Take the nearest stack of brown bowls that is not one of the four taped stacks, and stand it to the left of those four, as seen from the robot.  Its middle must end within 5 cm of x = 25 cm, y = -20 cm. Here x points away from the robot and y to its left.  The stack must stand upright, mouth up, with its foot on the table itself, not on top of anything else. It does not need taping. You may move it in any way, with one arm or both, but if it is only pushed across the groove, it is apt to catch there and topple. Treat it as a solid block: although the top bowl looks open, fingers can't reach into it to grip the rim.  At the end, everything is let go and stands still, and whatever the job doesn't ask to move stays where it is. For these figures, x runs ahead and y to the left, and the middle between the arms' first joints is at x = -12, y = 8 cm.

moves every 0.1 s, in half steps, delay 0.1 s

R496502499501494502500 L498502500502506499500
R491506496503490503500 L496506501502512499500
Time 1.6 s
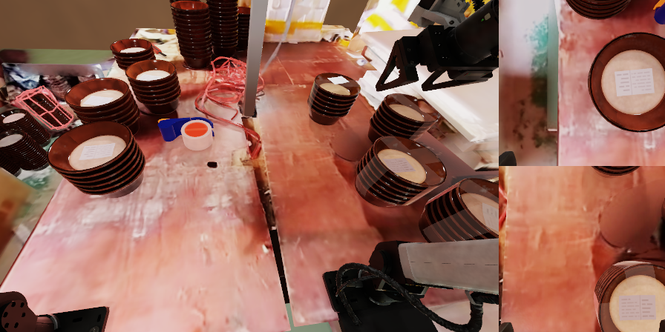C550 R575537340494589545599502511094 L398539315498591541599495515094

R480512491509476506500 L494514501507526496500
R468514486514464511500 L493518503512538495500
R452514478522454513500 L490526506516550492500
R438512477525450514500 L494524509522556493500
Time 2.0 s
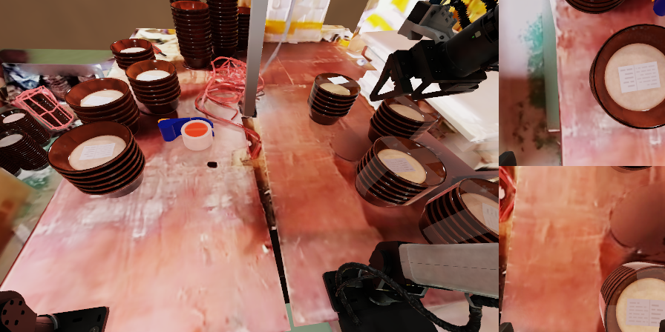C550 R571543336482588544596506525094 L394545314507591542600491502094

R425518476525446516500 L495528511527562492500
R423520480527446517500 L499532514527564492500
R418524481527446517500 L500534516527564492500
R416526480527444517500 L502540519527566492500
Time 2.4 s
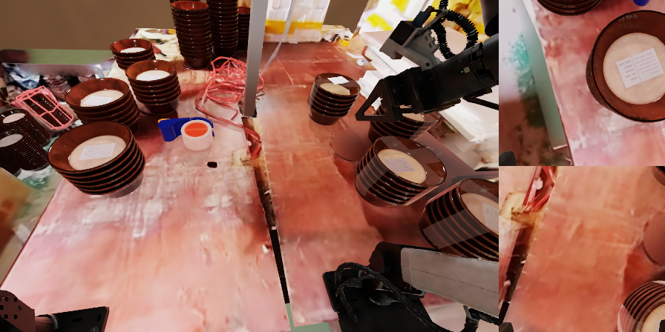C550 R560550331466583544587511548094 L391551314522587545597488477094

R416524482529446517500 L504544517525564491500
R418524483528446519500 L507544516525564489500
R419524485528446519500 L511542515527562490500
R421524486528446519500 L516544512526560488500
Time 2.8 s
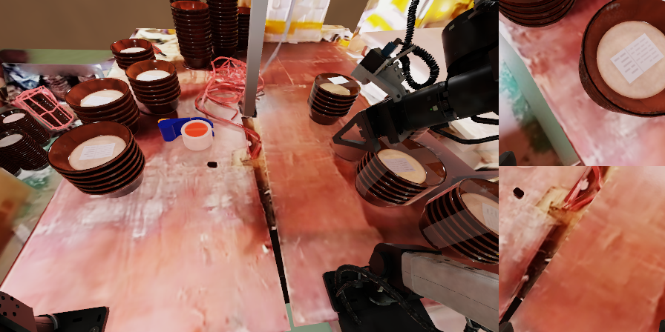C550 R550557327451577540574512566094 L389559316535583544588488453094

R423526488528446519500 L522544509526558488500
R429524489528450519500 L522538509524554487500
R442512495525460518500 L526526504520542486500
R451504499525464518500 L527520500516538485500
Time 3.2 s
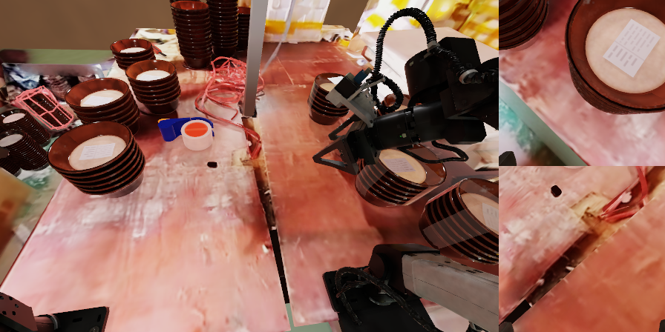C550 R540565324438571533556512582094 L389567319547578540572492431094

R457500500523466516500 L530514497514534485500
R459506499519466515500 L530512493510532482500
R466508496513472513500 L530506493507526481500
R470508497511474513500 L531498491507522481500
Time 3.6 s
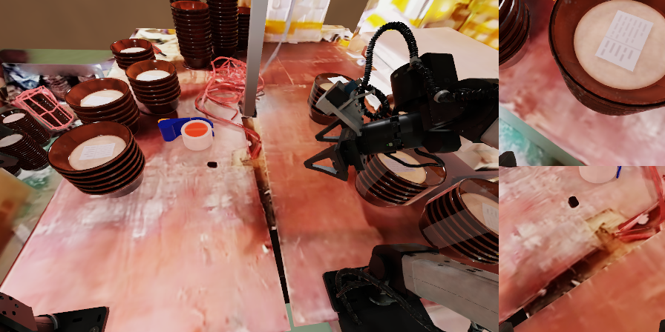C550 R535567324430565529544507590094 L390572320554576536560496420094

R472506496509474512500 L530492493505520481500
R474506496509474512500 L530490495504520482500
R475506494507474512500 L528490494505520481500
R480502491508480510500 L527488492502516482500
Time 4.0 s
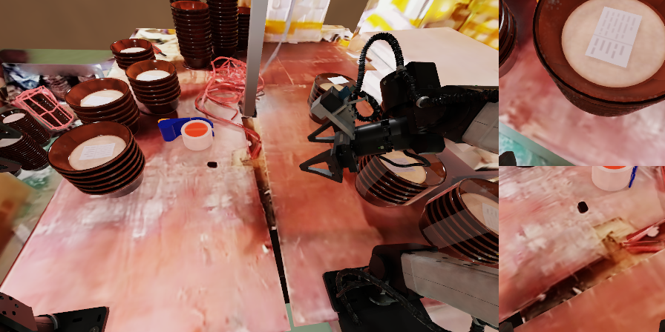C550 R533569324426562525536505593094 L391574320558574534553497415094

R481502492506482510500 L527486492502514482500
R482502490506482510500 L529484492500512482500
R484502490502486509500 L527484492500508482500
R486500490500488508500 L527482492498506481500
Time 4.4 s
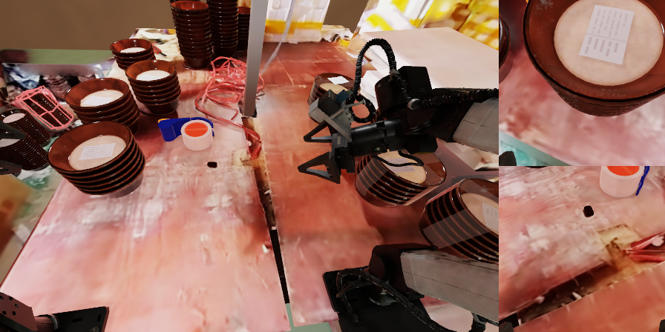C550 R532570324424561523530502595094 L391575320560574532547500412094

R486498489500490508500 L527480492496504481500
R488496489498492508500 L527480492496502481500
R488496489498494508500 L526482494496500481500
R488498489498494508500 L524484493496500483500
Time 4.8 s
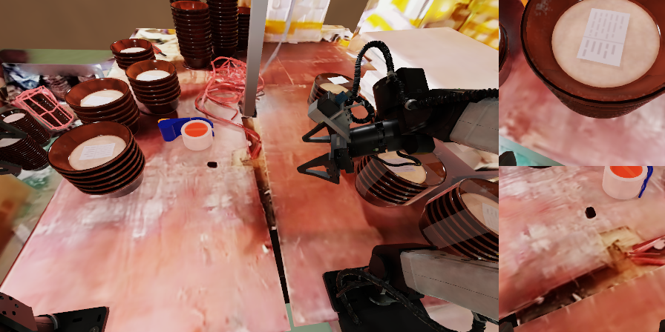C550 R531570324423560522528502596094 L392574320563571532547499412094

R490498491499494506500 L520488492495500486500
R493498494 L514492493494500490500
R497498497 L510496494495500495500
L505498497
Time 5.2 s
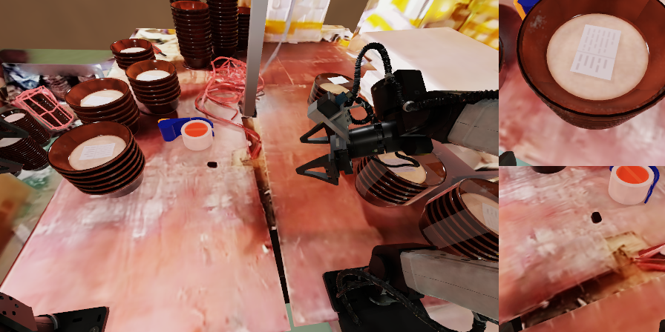C550 R530569323421558520526503596094 L394572319566569530546495412094

hold
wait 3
L498518500500504500500
L500536502500508500500
L503564503500512500500
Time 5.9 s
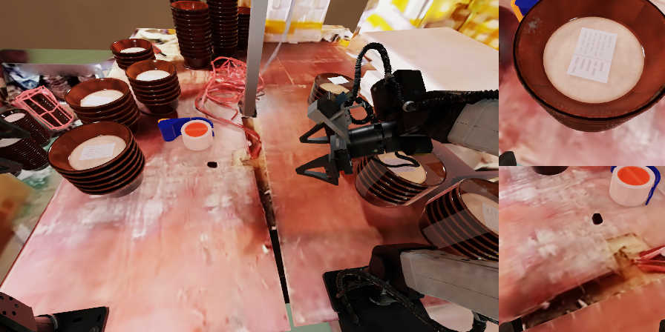C550 R530569323421558520526503597094 L394573319567568529545493411094

L507586504502512500500
L507582504503510503500
L512584509507512506500
L521584517508512508500
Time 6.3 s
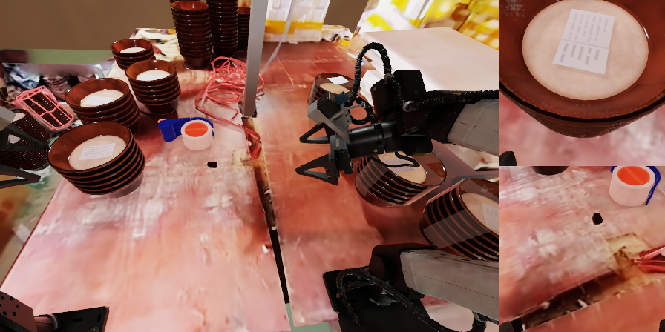C550 R530569323421558520526503597094 L398585319571566524540490409094

L519570515508510508500
L522554520507506506500
L523536524507502504500
L539522519505508497500
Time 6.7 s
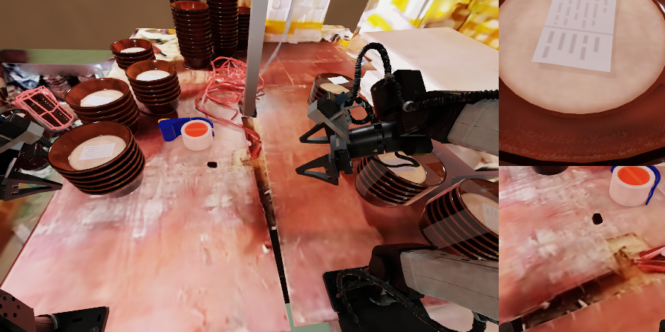C550 R530569323421558520526503597094 L402592322571567521535493406094

L550514514502512492500
L563510511500514490500
L578510510498518489500
L591508505497520487500
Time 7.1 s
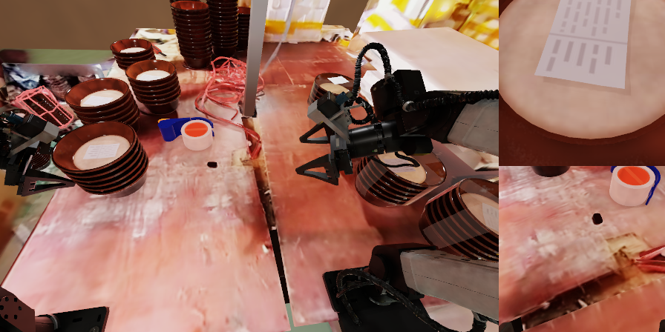C550 R530569323421558520526503597094 L409592325572567518527496404094

L597506500498522483500
L597506496498522483500
L596506492496522483500
L597506490496524483500
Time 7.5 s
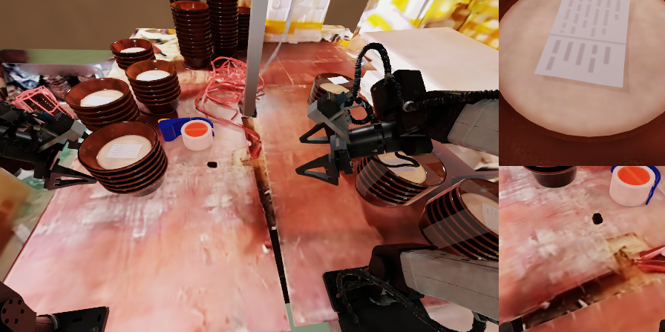C550 R530569323421558520526503597094 L420592327576564510517496401094

L597506488494524482500
R500504502500498502500 L595506488493522484500
R497510503501496504500 L593506489495522486500
R494522507501492506500 L592504493497516487500
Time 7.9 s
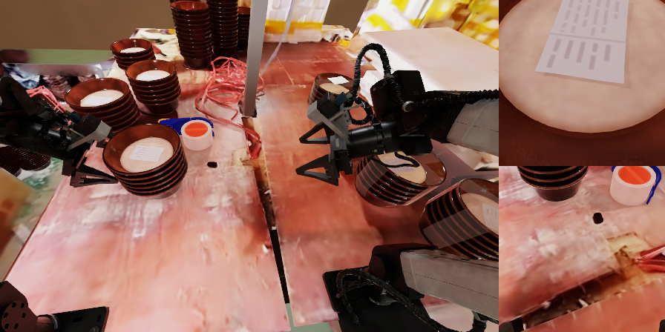C550 R530570323421558519526504597094 L433593327579561500504496400094

R489530510504490511500 L591504499496510489500
R485540513505488514500 L590502503499500487500
R480540516508486516500 L589502505501492488500
R477538519512486517500 L591496505505484489500
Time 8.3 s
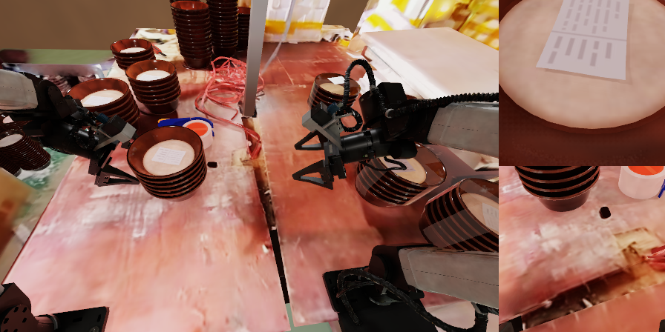C550 R529578324419557513521508597094 L446594327582557495499493400094

R477536521514484518500 L590486509511480490500
R475534519514484518500 L592476511513474487500
R473534518514484520500 L591468515514470483500
R473530512514484520500 L592460522518470477500
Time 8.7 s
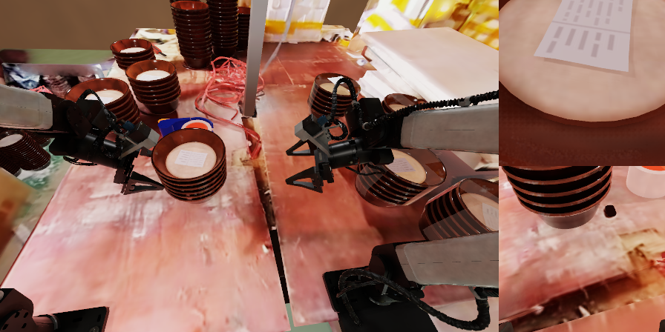C550 R526585326415552508514508599094 L459595324583555503508492401094

R473526510514484520500 L590454527520470474500
R478512507512486517500 L589458531522474474500
R483504504513488515500 L587458531524478475500
R481488502509492512500 L582462536524486477500
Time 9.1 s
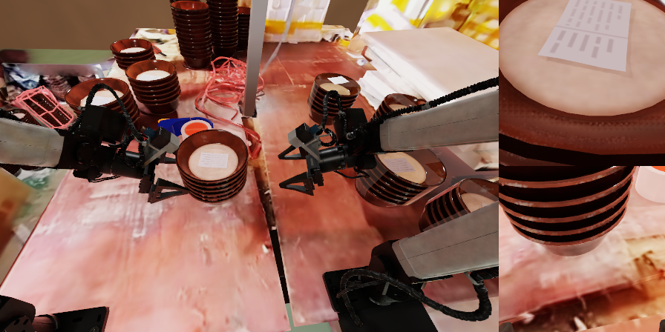C550 R524590327412547504508507599094 L473595322587548511518490402094

R480480499508494510500 L571464537522492478500
R480478499506496510500 L559468538523496481500
R479472501504498509500 L547472538523498483500
R481468502502500509500 L541472536522500487500
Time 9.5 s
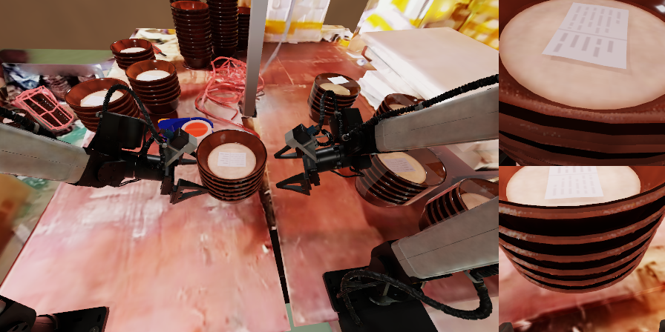C550 R521589327411546502505505600094 L482595323590542511517488402094

R481466502503502507500 L537474535521500489500
R485464505504502507500 L533474534521500490500
R486464507505502505500 L528474531521500490500
R486466507505502505500 L522474528520500492500
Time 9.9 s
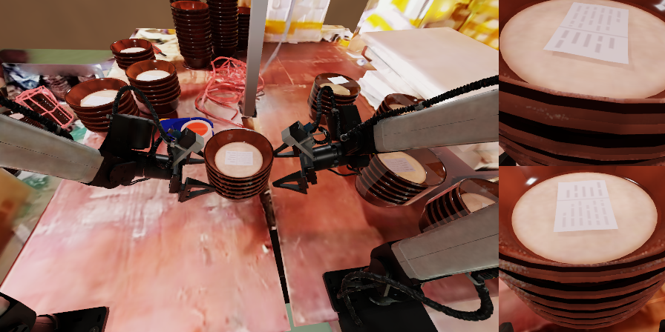C550 R519587326411545501504506600094 L485595325591540509515487402094

R486466507505502505500 L520476527520500494500
R485462511507502504500 L520478527520498494500
R489466514507504504500 L519478525520498494500
R492470515509504504500 L515476524520498494500
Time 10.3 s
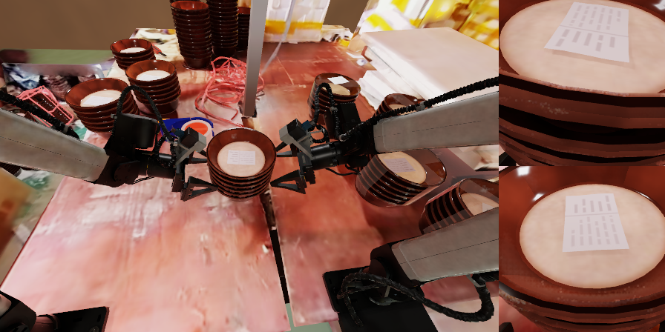C550 R517586325411545500504507600094 L486595325592539508514487402094

R496472516509504504500 L515476524522498495500
R496474516509502504500 L515476524522498495500
R497476514509502504500 L513476524520498494500
R497474514509502504500 L513476524522498495500
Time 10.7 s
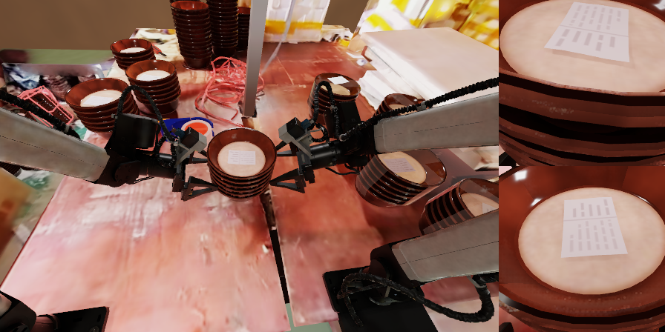C550 R517585326410544501505508600094 L486595325592539508514487402094

R497476512509502504500 L513476524521498497500
R498482510508500502500 L513476524519496496500
R496488507 L511476523519496496500
R497494503 L509476523519496496500
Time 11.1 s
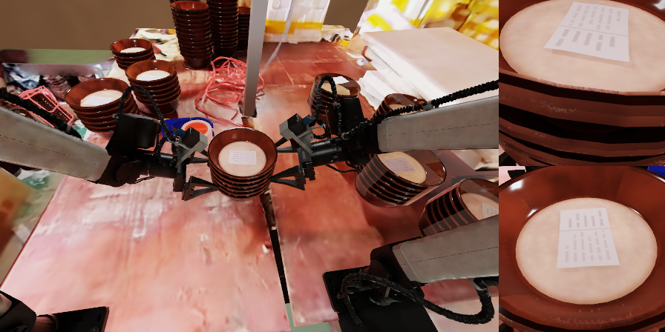C550 R517583327410544504506504600094 L487596325592539508514487402094

L510476521519498496500
R498496500 L509476523519498496500
R494486492502494509500 L516476504520502494500
R486478482503488513500 L526476486520506492500
R472458479507482522500 L531470483523508489500
R459436474510476529500 L535462482526512486500
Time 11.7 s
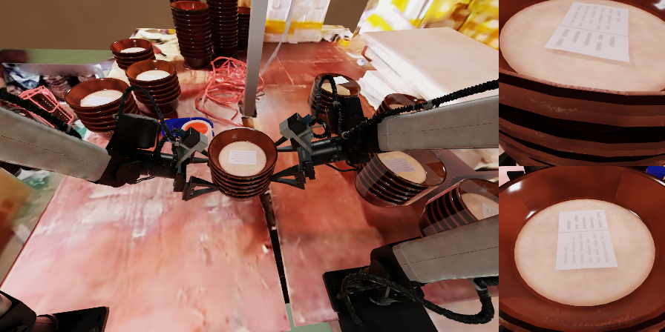C550 R517583327410544504506504600094 L487596325592539509515488402094

R451428474512476529500 L534460479526516486500
R445422473512476527500 L530460476526518486500
R454422477512476529500 L544456478528520486500
R468424478510476529500 L556452478528522484500
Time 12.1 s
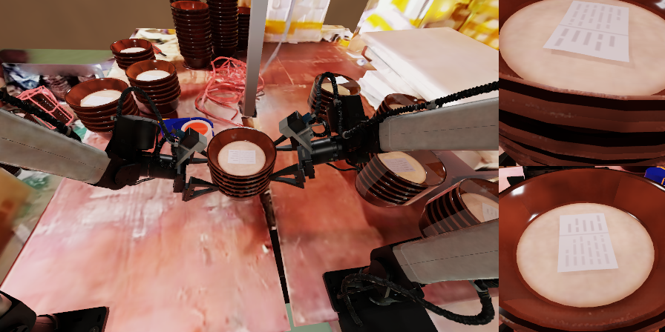C550 R516581327410544505507504600094 L486596325592538510516487402094

R484428482509476531500 L568450481530522485500
R495428485509476531500 L578448483530520485500
R503430488509476533500 L585446487530522485500
R502430490511476533500 L583444487529522482500
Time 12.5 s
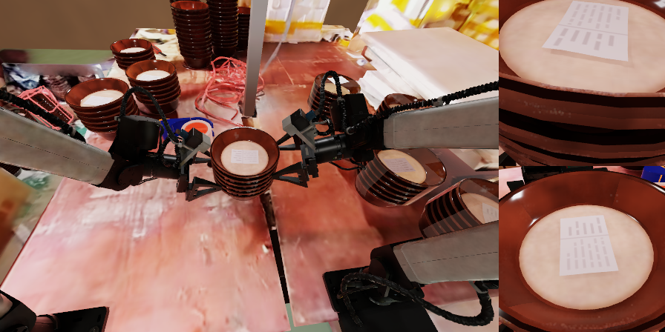C550 R519579328410542504507505600094 L489596325591539510516488402094

R506448491507480530500 L605440484531524481500
R515474489500486525500 L607438490531522481500
R495480485497484522500 L588438486529522480500
R492482484497484520500 L580438482527522480500
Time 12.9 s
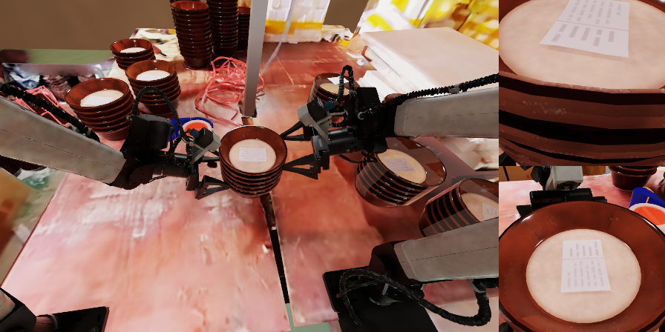C550 R524574330407537505506500600095 L494596328591540511517490402094

R493482484495486519500 L584434477530526478500
R498482483495486519500 L585434481530524478500
R492482482495488519500 L592428474532526477500
R493482486495490519500 L589428482532524477500
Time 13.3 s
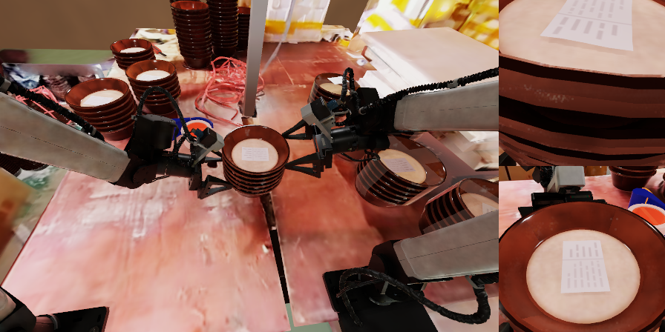C550 R526574330407537505505499600095 L496597328591541511517489402094

R490486483493488519500 L579428480530524476500
R493486486492490519500 L579426480530524476500
R497486487490490518500 L577424479530524476500
R492488484490490518500 L575426477530524476500
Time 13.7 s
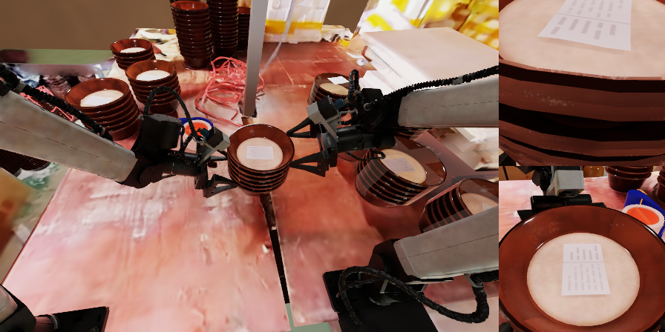C550 R528573331407536506505497600095 L498597329590541512518489402094

R487488485490490518500 L570426475530526476500
R481490483490490518500 L566426474530526476500
R477490482490490518500 L564426472528526476500
R477490482488492518500 L562426471528526476500
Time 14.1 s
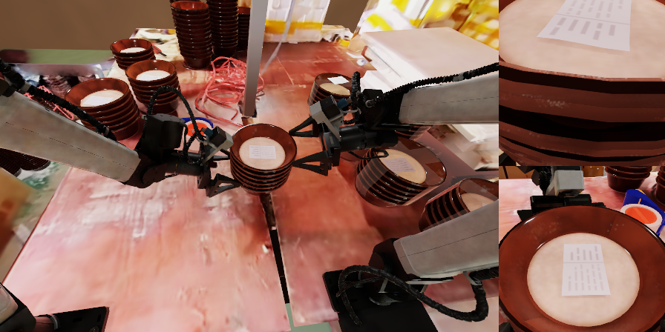C550 R529573331407537506505497600095 L499597329590541513518490402094

R500500500500500500500 L500500500500500500500
hold
R500500498 L502498499
R503500497 L501496496
R503500495 L499496496
R503498495 L499496496
R503498497 L499494496
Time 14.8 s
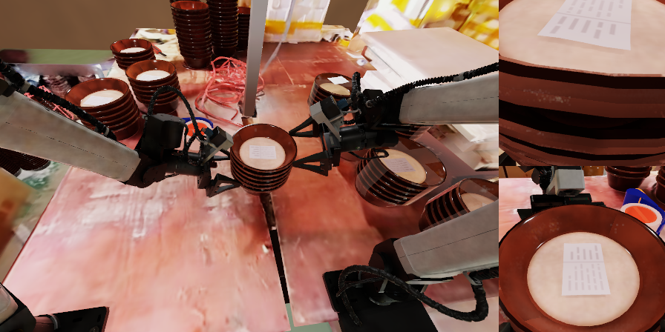C550 R529573331407537506505496600095 L499597329590541512518489402094

L499494496
L499494496
L499494496
R501498496 L499494496
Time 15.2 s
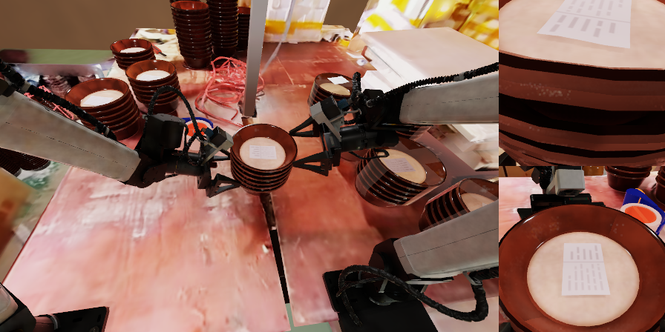C550 R529573331407537506504495600095 L499597329590542512518489402094

R499498496 L499494496
R499500496 L499494496
R499502496 L499494496
R499502494 L499494496
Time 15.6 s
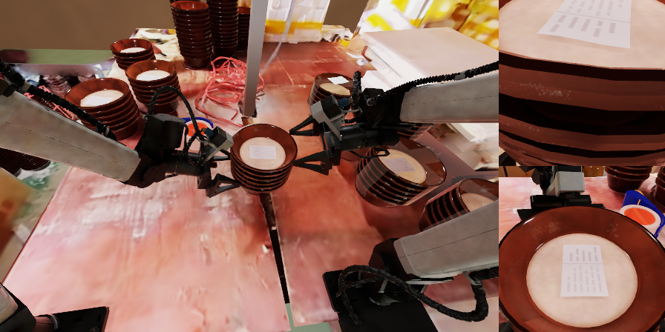C550 R529573332407537506504495600095 L499597329590542512518489402094

R499504494 L501494496
R499504496 L499494496
R499504496 L499494496
R500504498 L500494498
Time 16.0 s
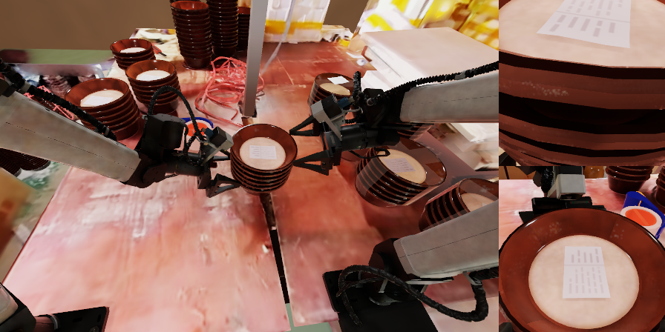C550 R529572331407536505504496600095 L499597329590541512518489402094

R500504498 L500494498
R500504498 L500494498
R500504498 L500494498
R500504498 L500494500
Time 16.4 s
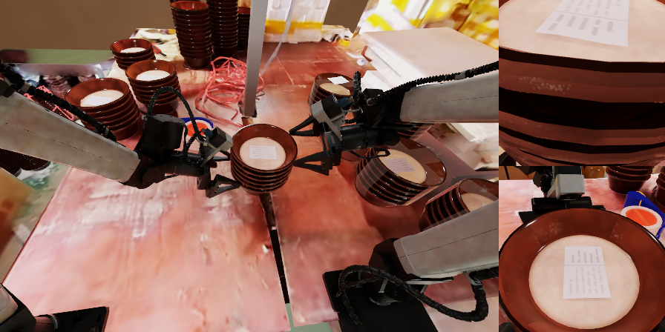C550 R529572331407536505504496600095 L499597329590541512518489402094

R500504498 L502496500
R500504498 L502496500
R500504498 L502496500
R500504500 L502496500
R500504498 L501496502
R500504500 L501496502
R500504498 L502496500
R500504500 L502496500
R511492498499502498500 L503484505507500496500
R523480497497506497500 L504472509512502493500
R542460496496512493500 L511462525519496490500
R556440499497518487500 L519452541524490487500
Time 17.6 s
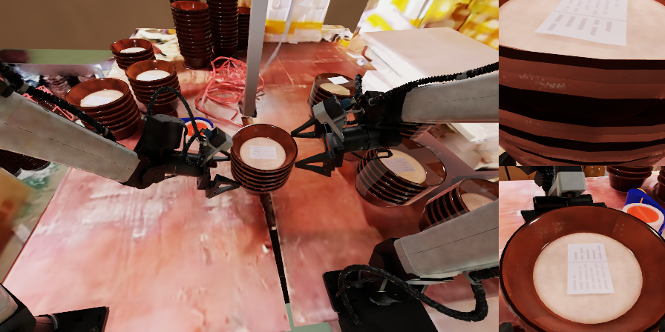C550 R532572331407536506507501600095 L499597329590541512518489402094

R563424496498524481500 L531454552521484489500
R562420488497528477500 L542462559516478492500
R562426480492530473500 L557468571514470493500
R563432478486532472500 L571468584514464493500
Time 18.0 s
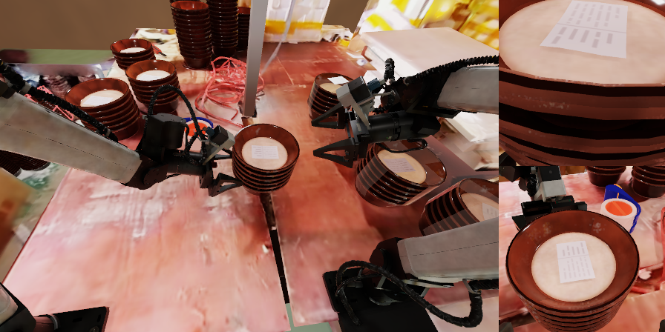C550 R543560331413544520522499597095 L504595330590540515521491403094

R563440478484534474500 L578472594514460493500
R561442475482536473500 L573476599514456493500
R553452475482534473500 L566484604512452495500
R544456478483530475500 L560488604510450494500
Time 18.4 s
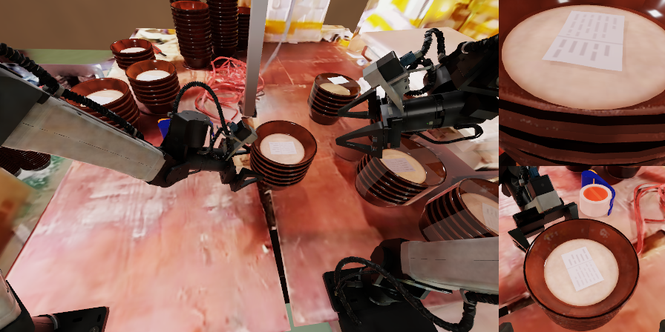C550 R550552330421553530536502593095 L516593334590539521526492404094

R533470481486524480500 L560494602509452496500
R526480484489518485500 L555496599509452496500
R519486488495514488500 L536500591507456497500
R514486491498510489500 L525502586507462497500
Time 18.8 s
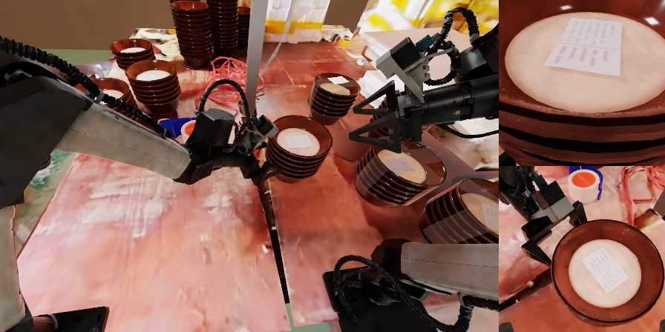C550 R554550329426559532544506590095 L527592339588538528533493406094

R510484494502508490500 L515506584505468497500
R509482496504506491500 L516506582505472497500
R509482498504506491500 L512508579504472499500
R509482498504506491500 L509508574504474499500
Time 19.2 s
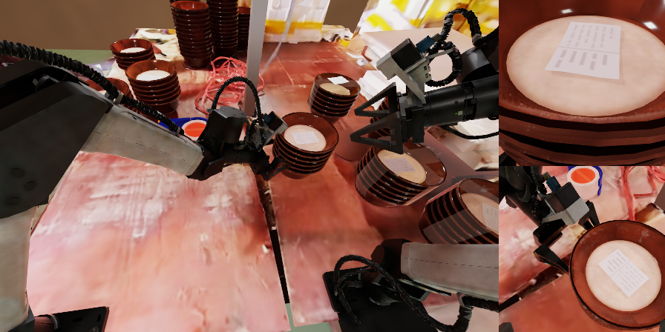C550 R554550328427561533545506589095 L532592343588538529534493406094

R506486499504504491500 L502508568506474499500
R504492499503504495500 L501506566507474497500
L501506566507474497500
L504502569509474496500
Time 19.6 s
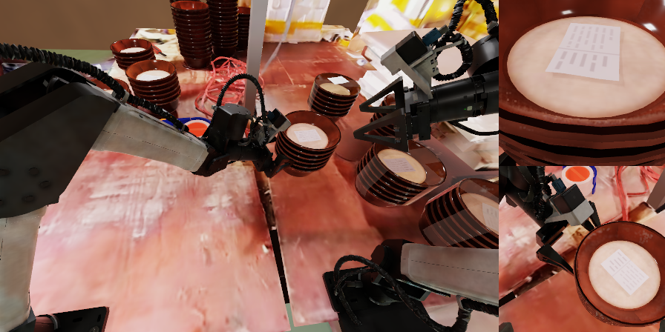C550 R555548328430562535547503588095 L533592344588538529534493406094

L505502567509474496500
L501502564509474496500
L498502561509474496500
L496504559507474497500
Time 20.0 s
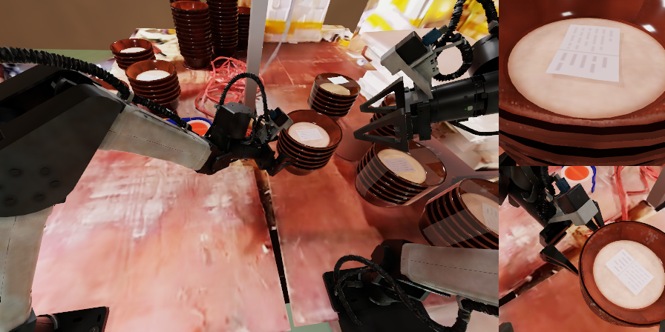C550 R555548328430562535547504588095 L534591345588537529534493406094

L495504558507474497500
L495504558507474496500
L495504558509474496500
L491504555509474498500
L487504548506476499500
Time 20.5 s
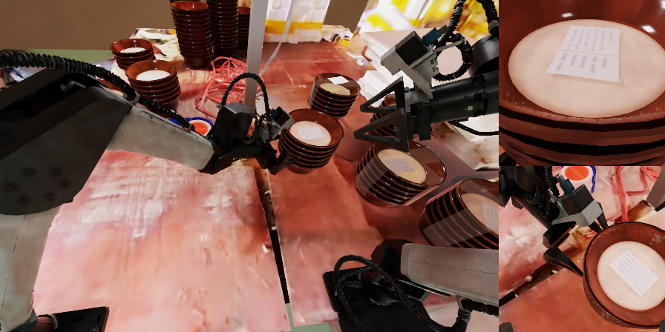C550 R555548328430562535547503588095 L536591347588535531535494407094

L485504540506478501500
L484504533503480503500
L483504529503482503500
L483504527503484503500
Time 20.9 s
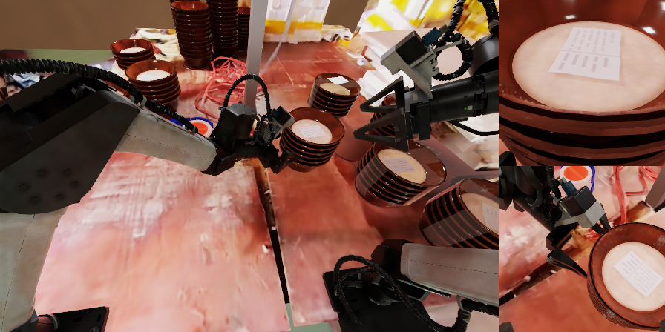C550 R555548328430562535547503588095 L536591349588534534538494408094

L484504523503486503500
L487504520501490502500
L489506512501494502500
L492506506
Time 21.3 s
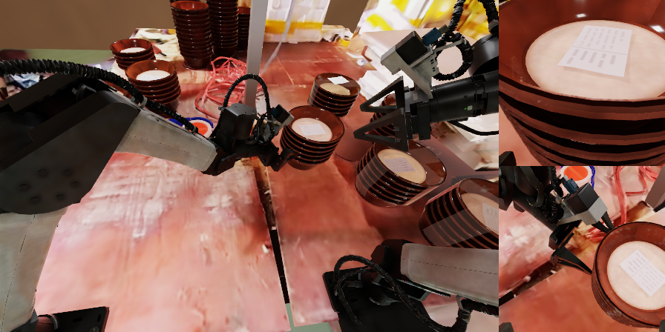C550 R555548328430562535547503588095 L535591351585534540543496410094

L493506503
L496506501
L496506501
L496506501
L496506501
L481494492497500505500
L467482482494500509500
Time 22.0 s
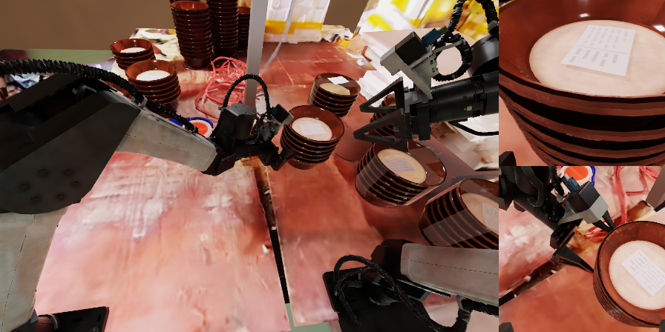C550 R555548328430562535547503588095 L535591352585534541544496410094

L447454465488500518500
L430422449484502523500
L446378432482510523500
L465362422482516523500
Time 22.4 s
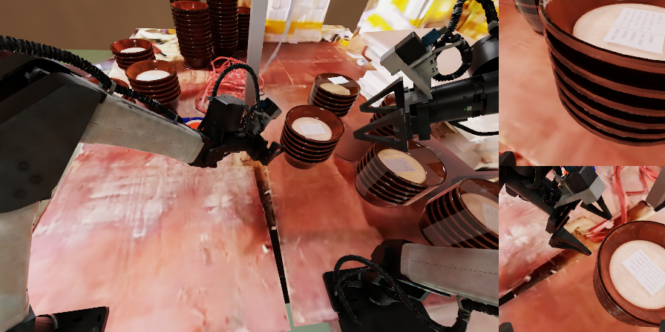C550 R555548328430562535547503588095 L523580354578543546552497415094

L481400424480518524500
L488438429478516524500
L493484435477516519500
L497504436480516514500
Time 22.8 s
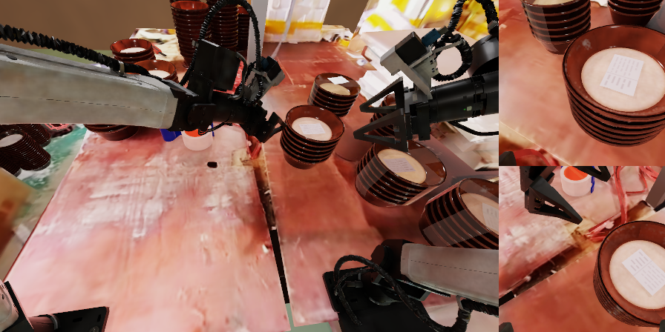C550 R555548328430562535547503588095 L520569352575550544552498415094

L504498441486516507500
L508484447491516502500
L512478449492516500500
L512476449494516499500
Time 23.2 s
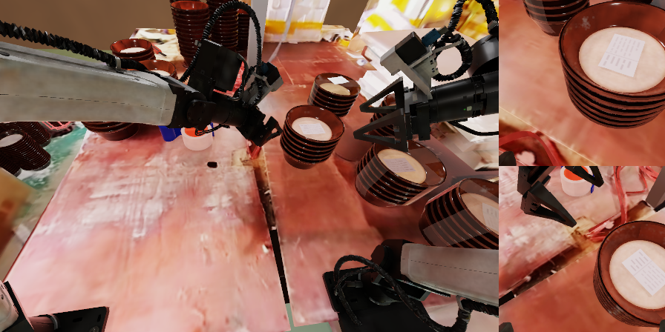C550 R555548328430562535547503588095 L519572350572555542552496415094

L513472454497514497500
L513474464497514495500
L513490472497512497500
L511510478496508501500
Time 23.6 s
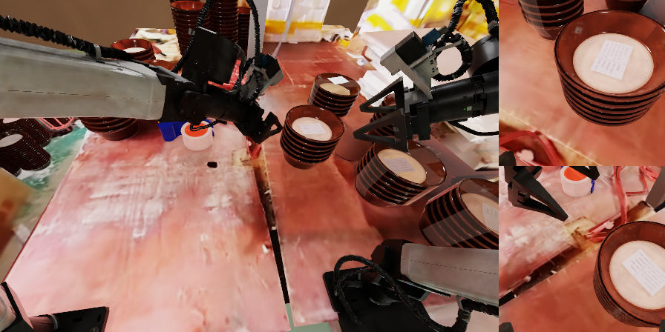C550 R555548328430562535547503588095 L519566347575553539549496413094

L508518485495504503500
L503516495
L500514500
L497512503
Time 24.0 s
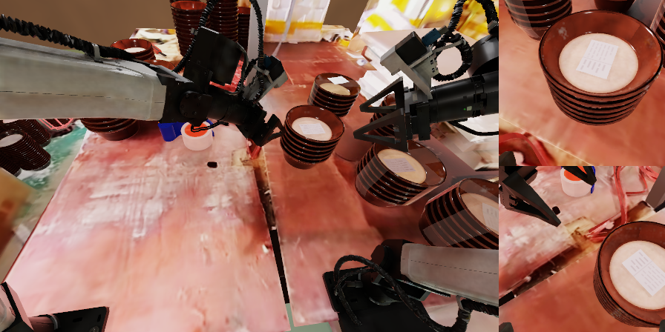C550 R555548328430562535547503588095 L520567345576554537547495412094

L497512503
L497512503
L497510503
L499508504
L499508504
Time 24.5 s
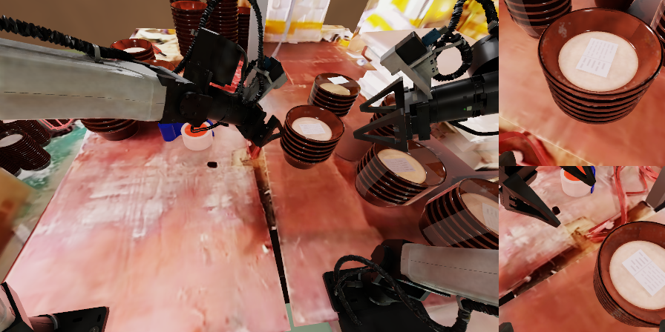C550 R555548328430562535547503588094 L520568345575555537547494412094

L499506504
L499506504
L499506504
L499506504
L499506504
L499506504
L500506502
L500506502
L500506502
L500504502
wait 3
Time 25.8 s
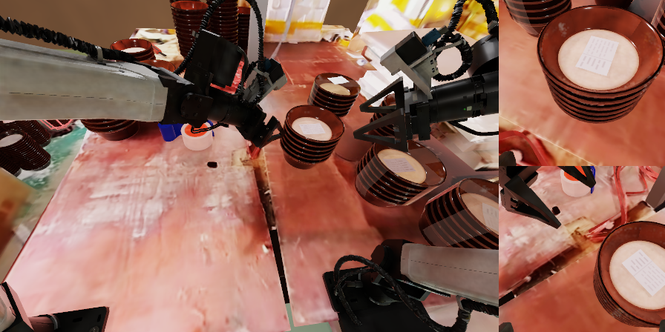C550 R555548328430562535547503588094 L520568345575555536547494412094

hold
hold
hold
hold
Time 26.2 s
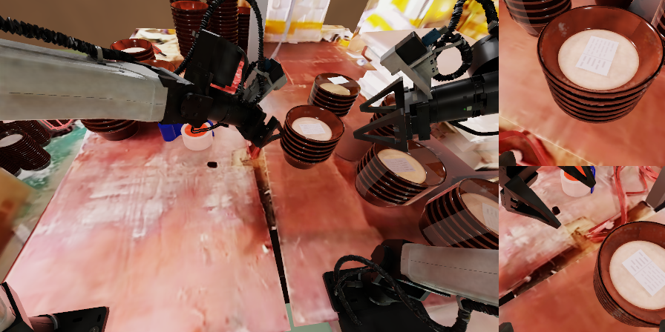C550 R555548328430562535547503588094 L520568345575555536547494412094

done
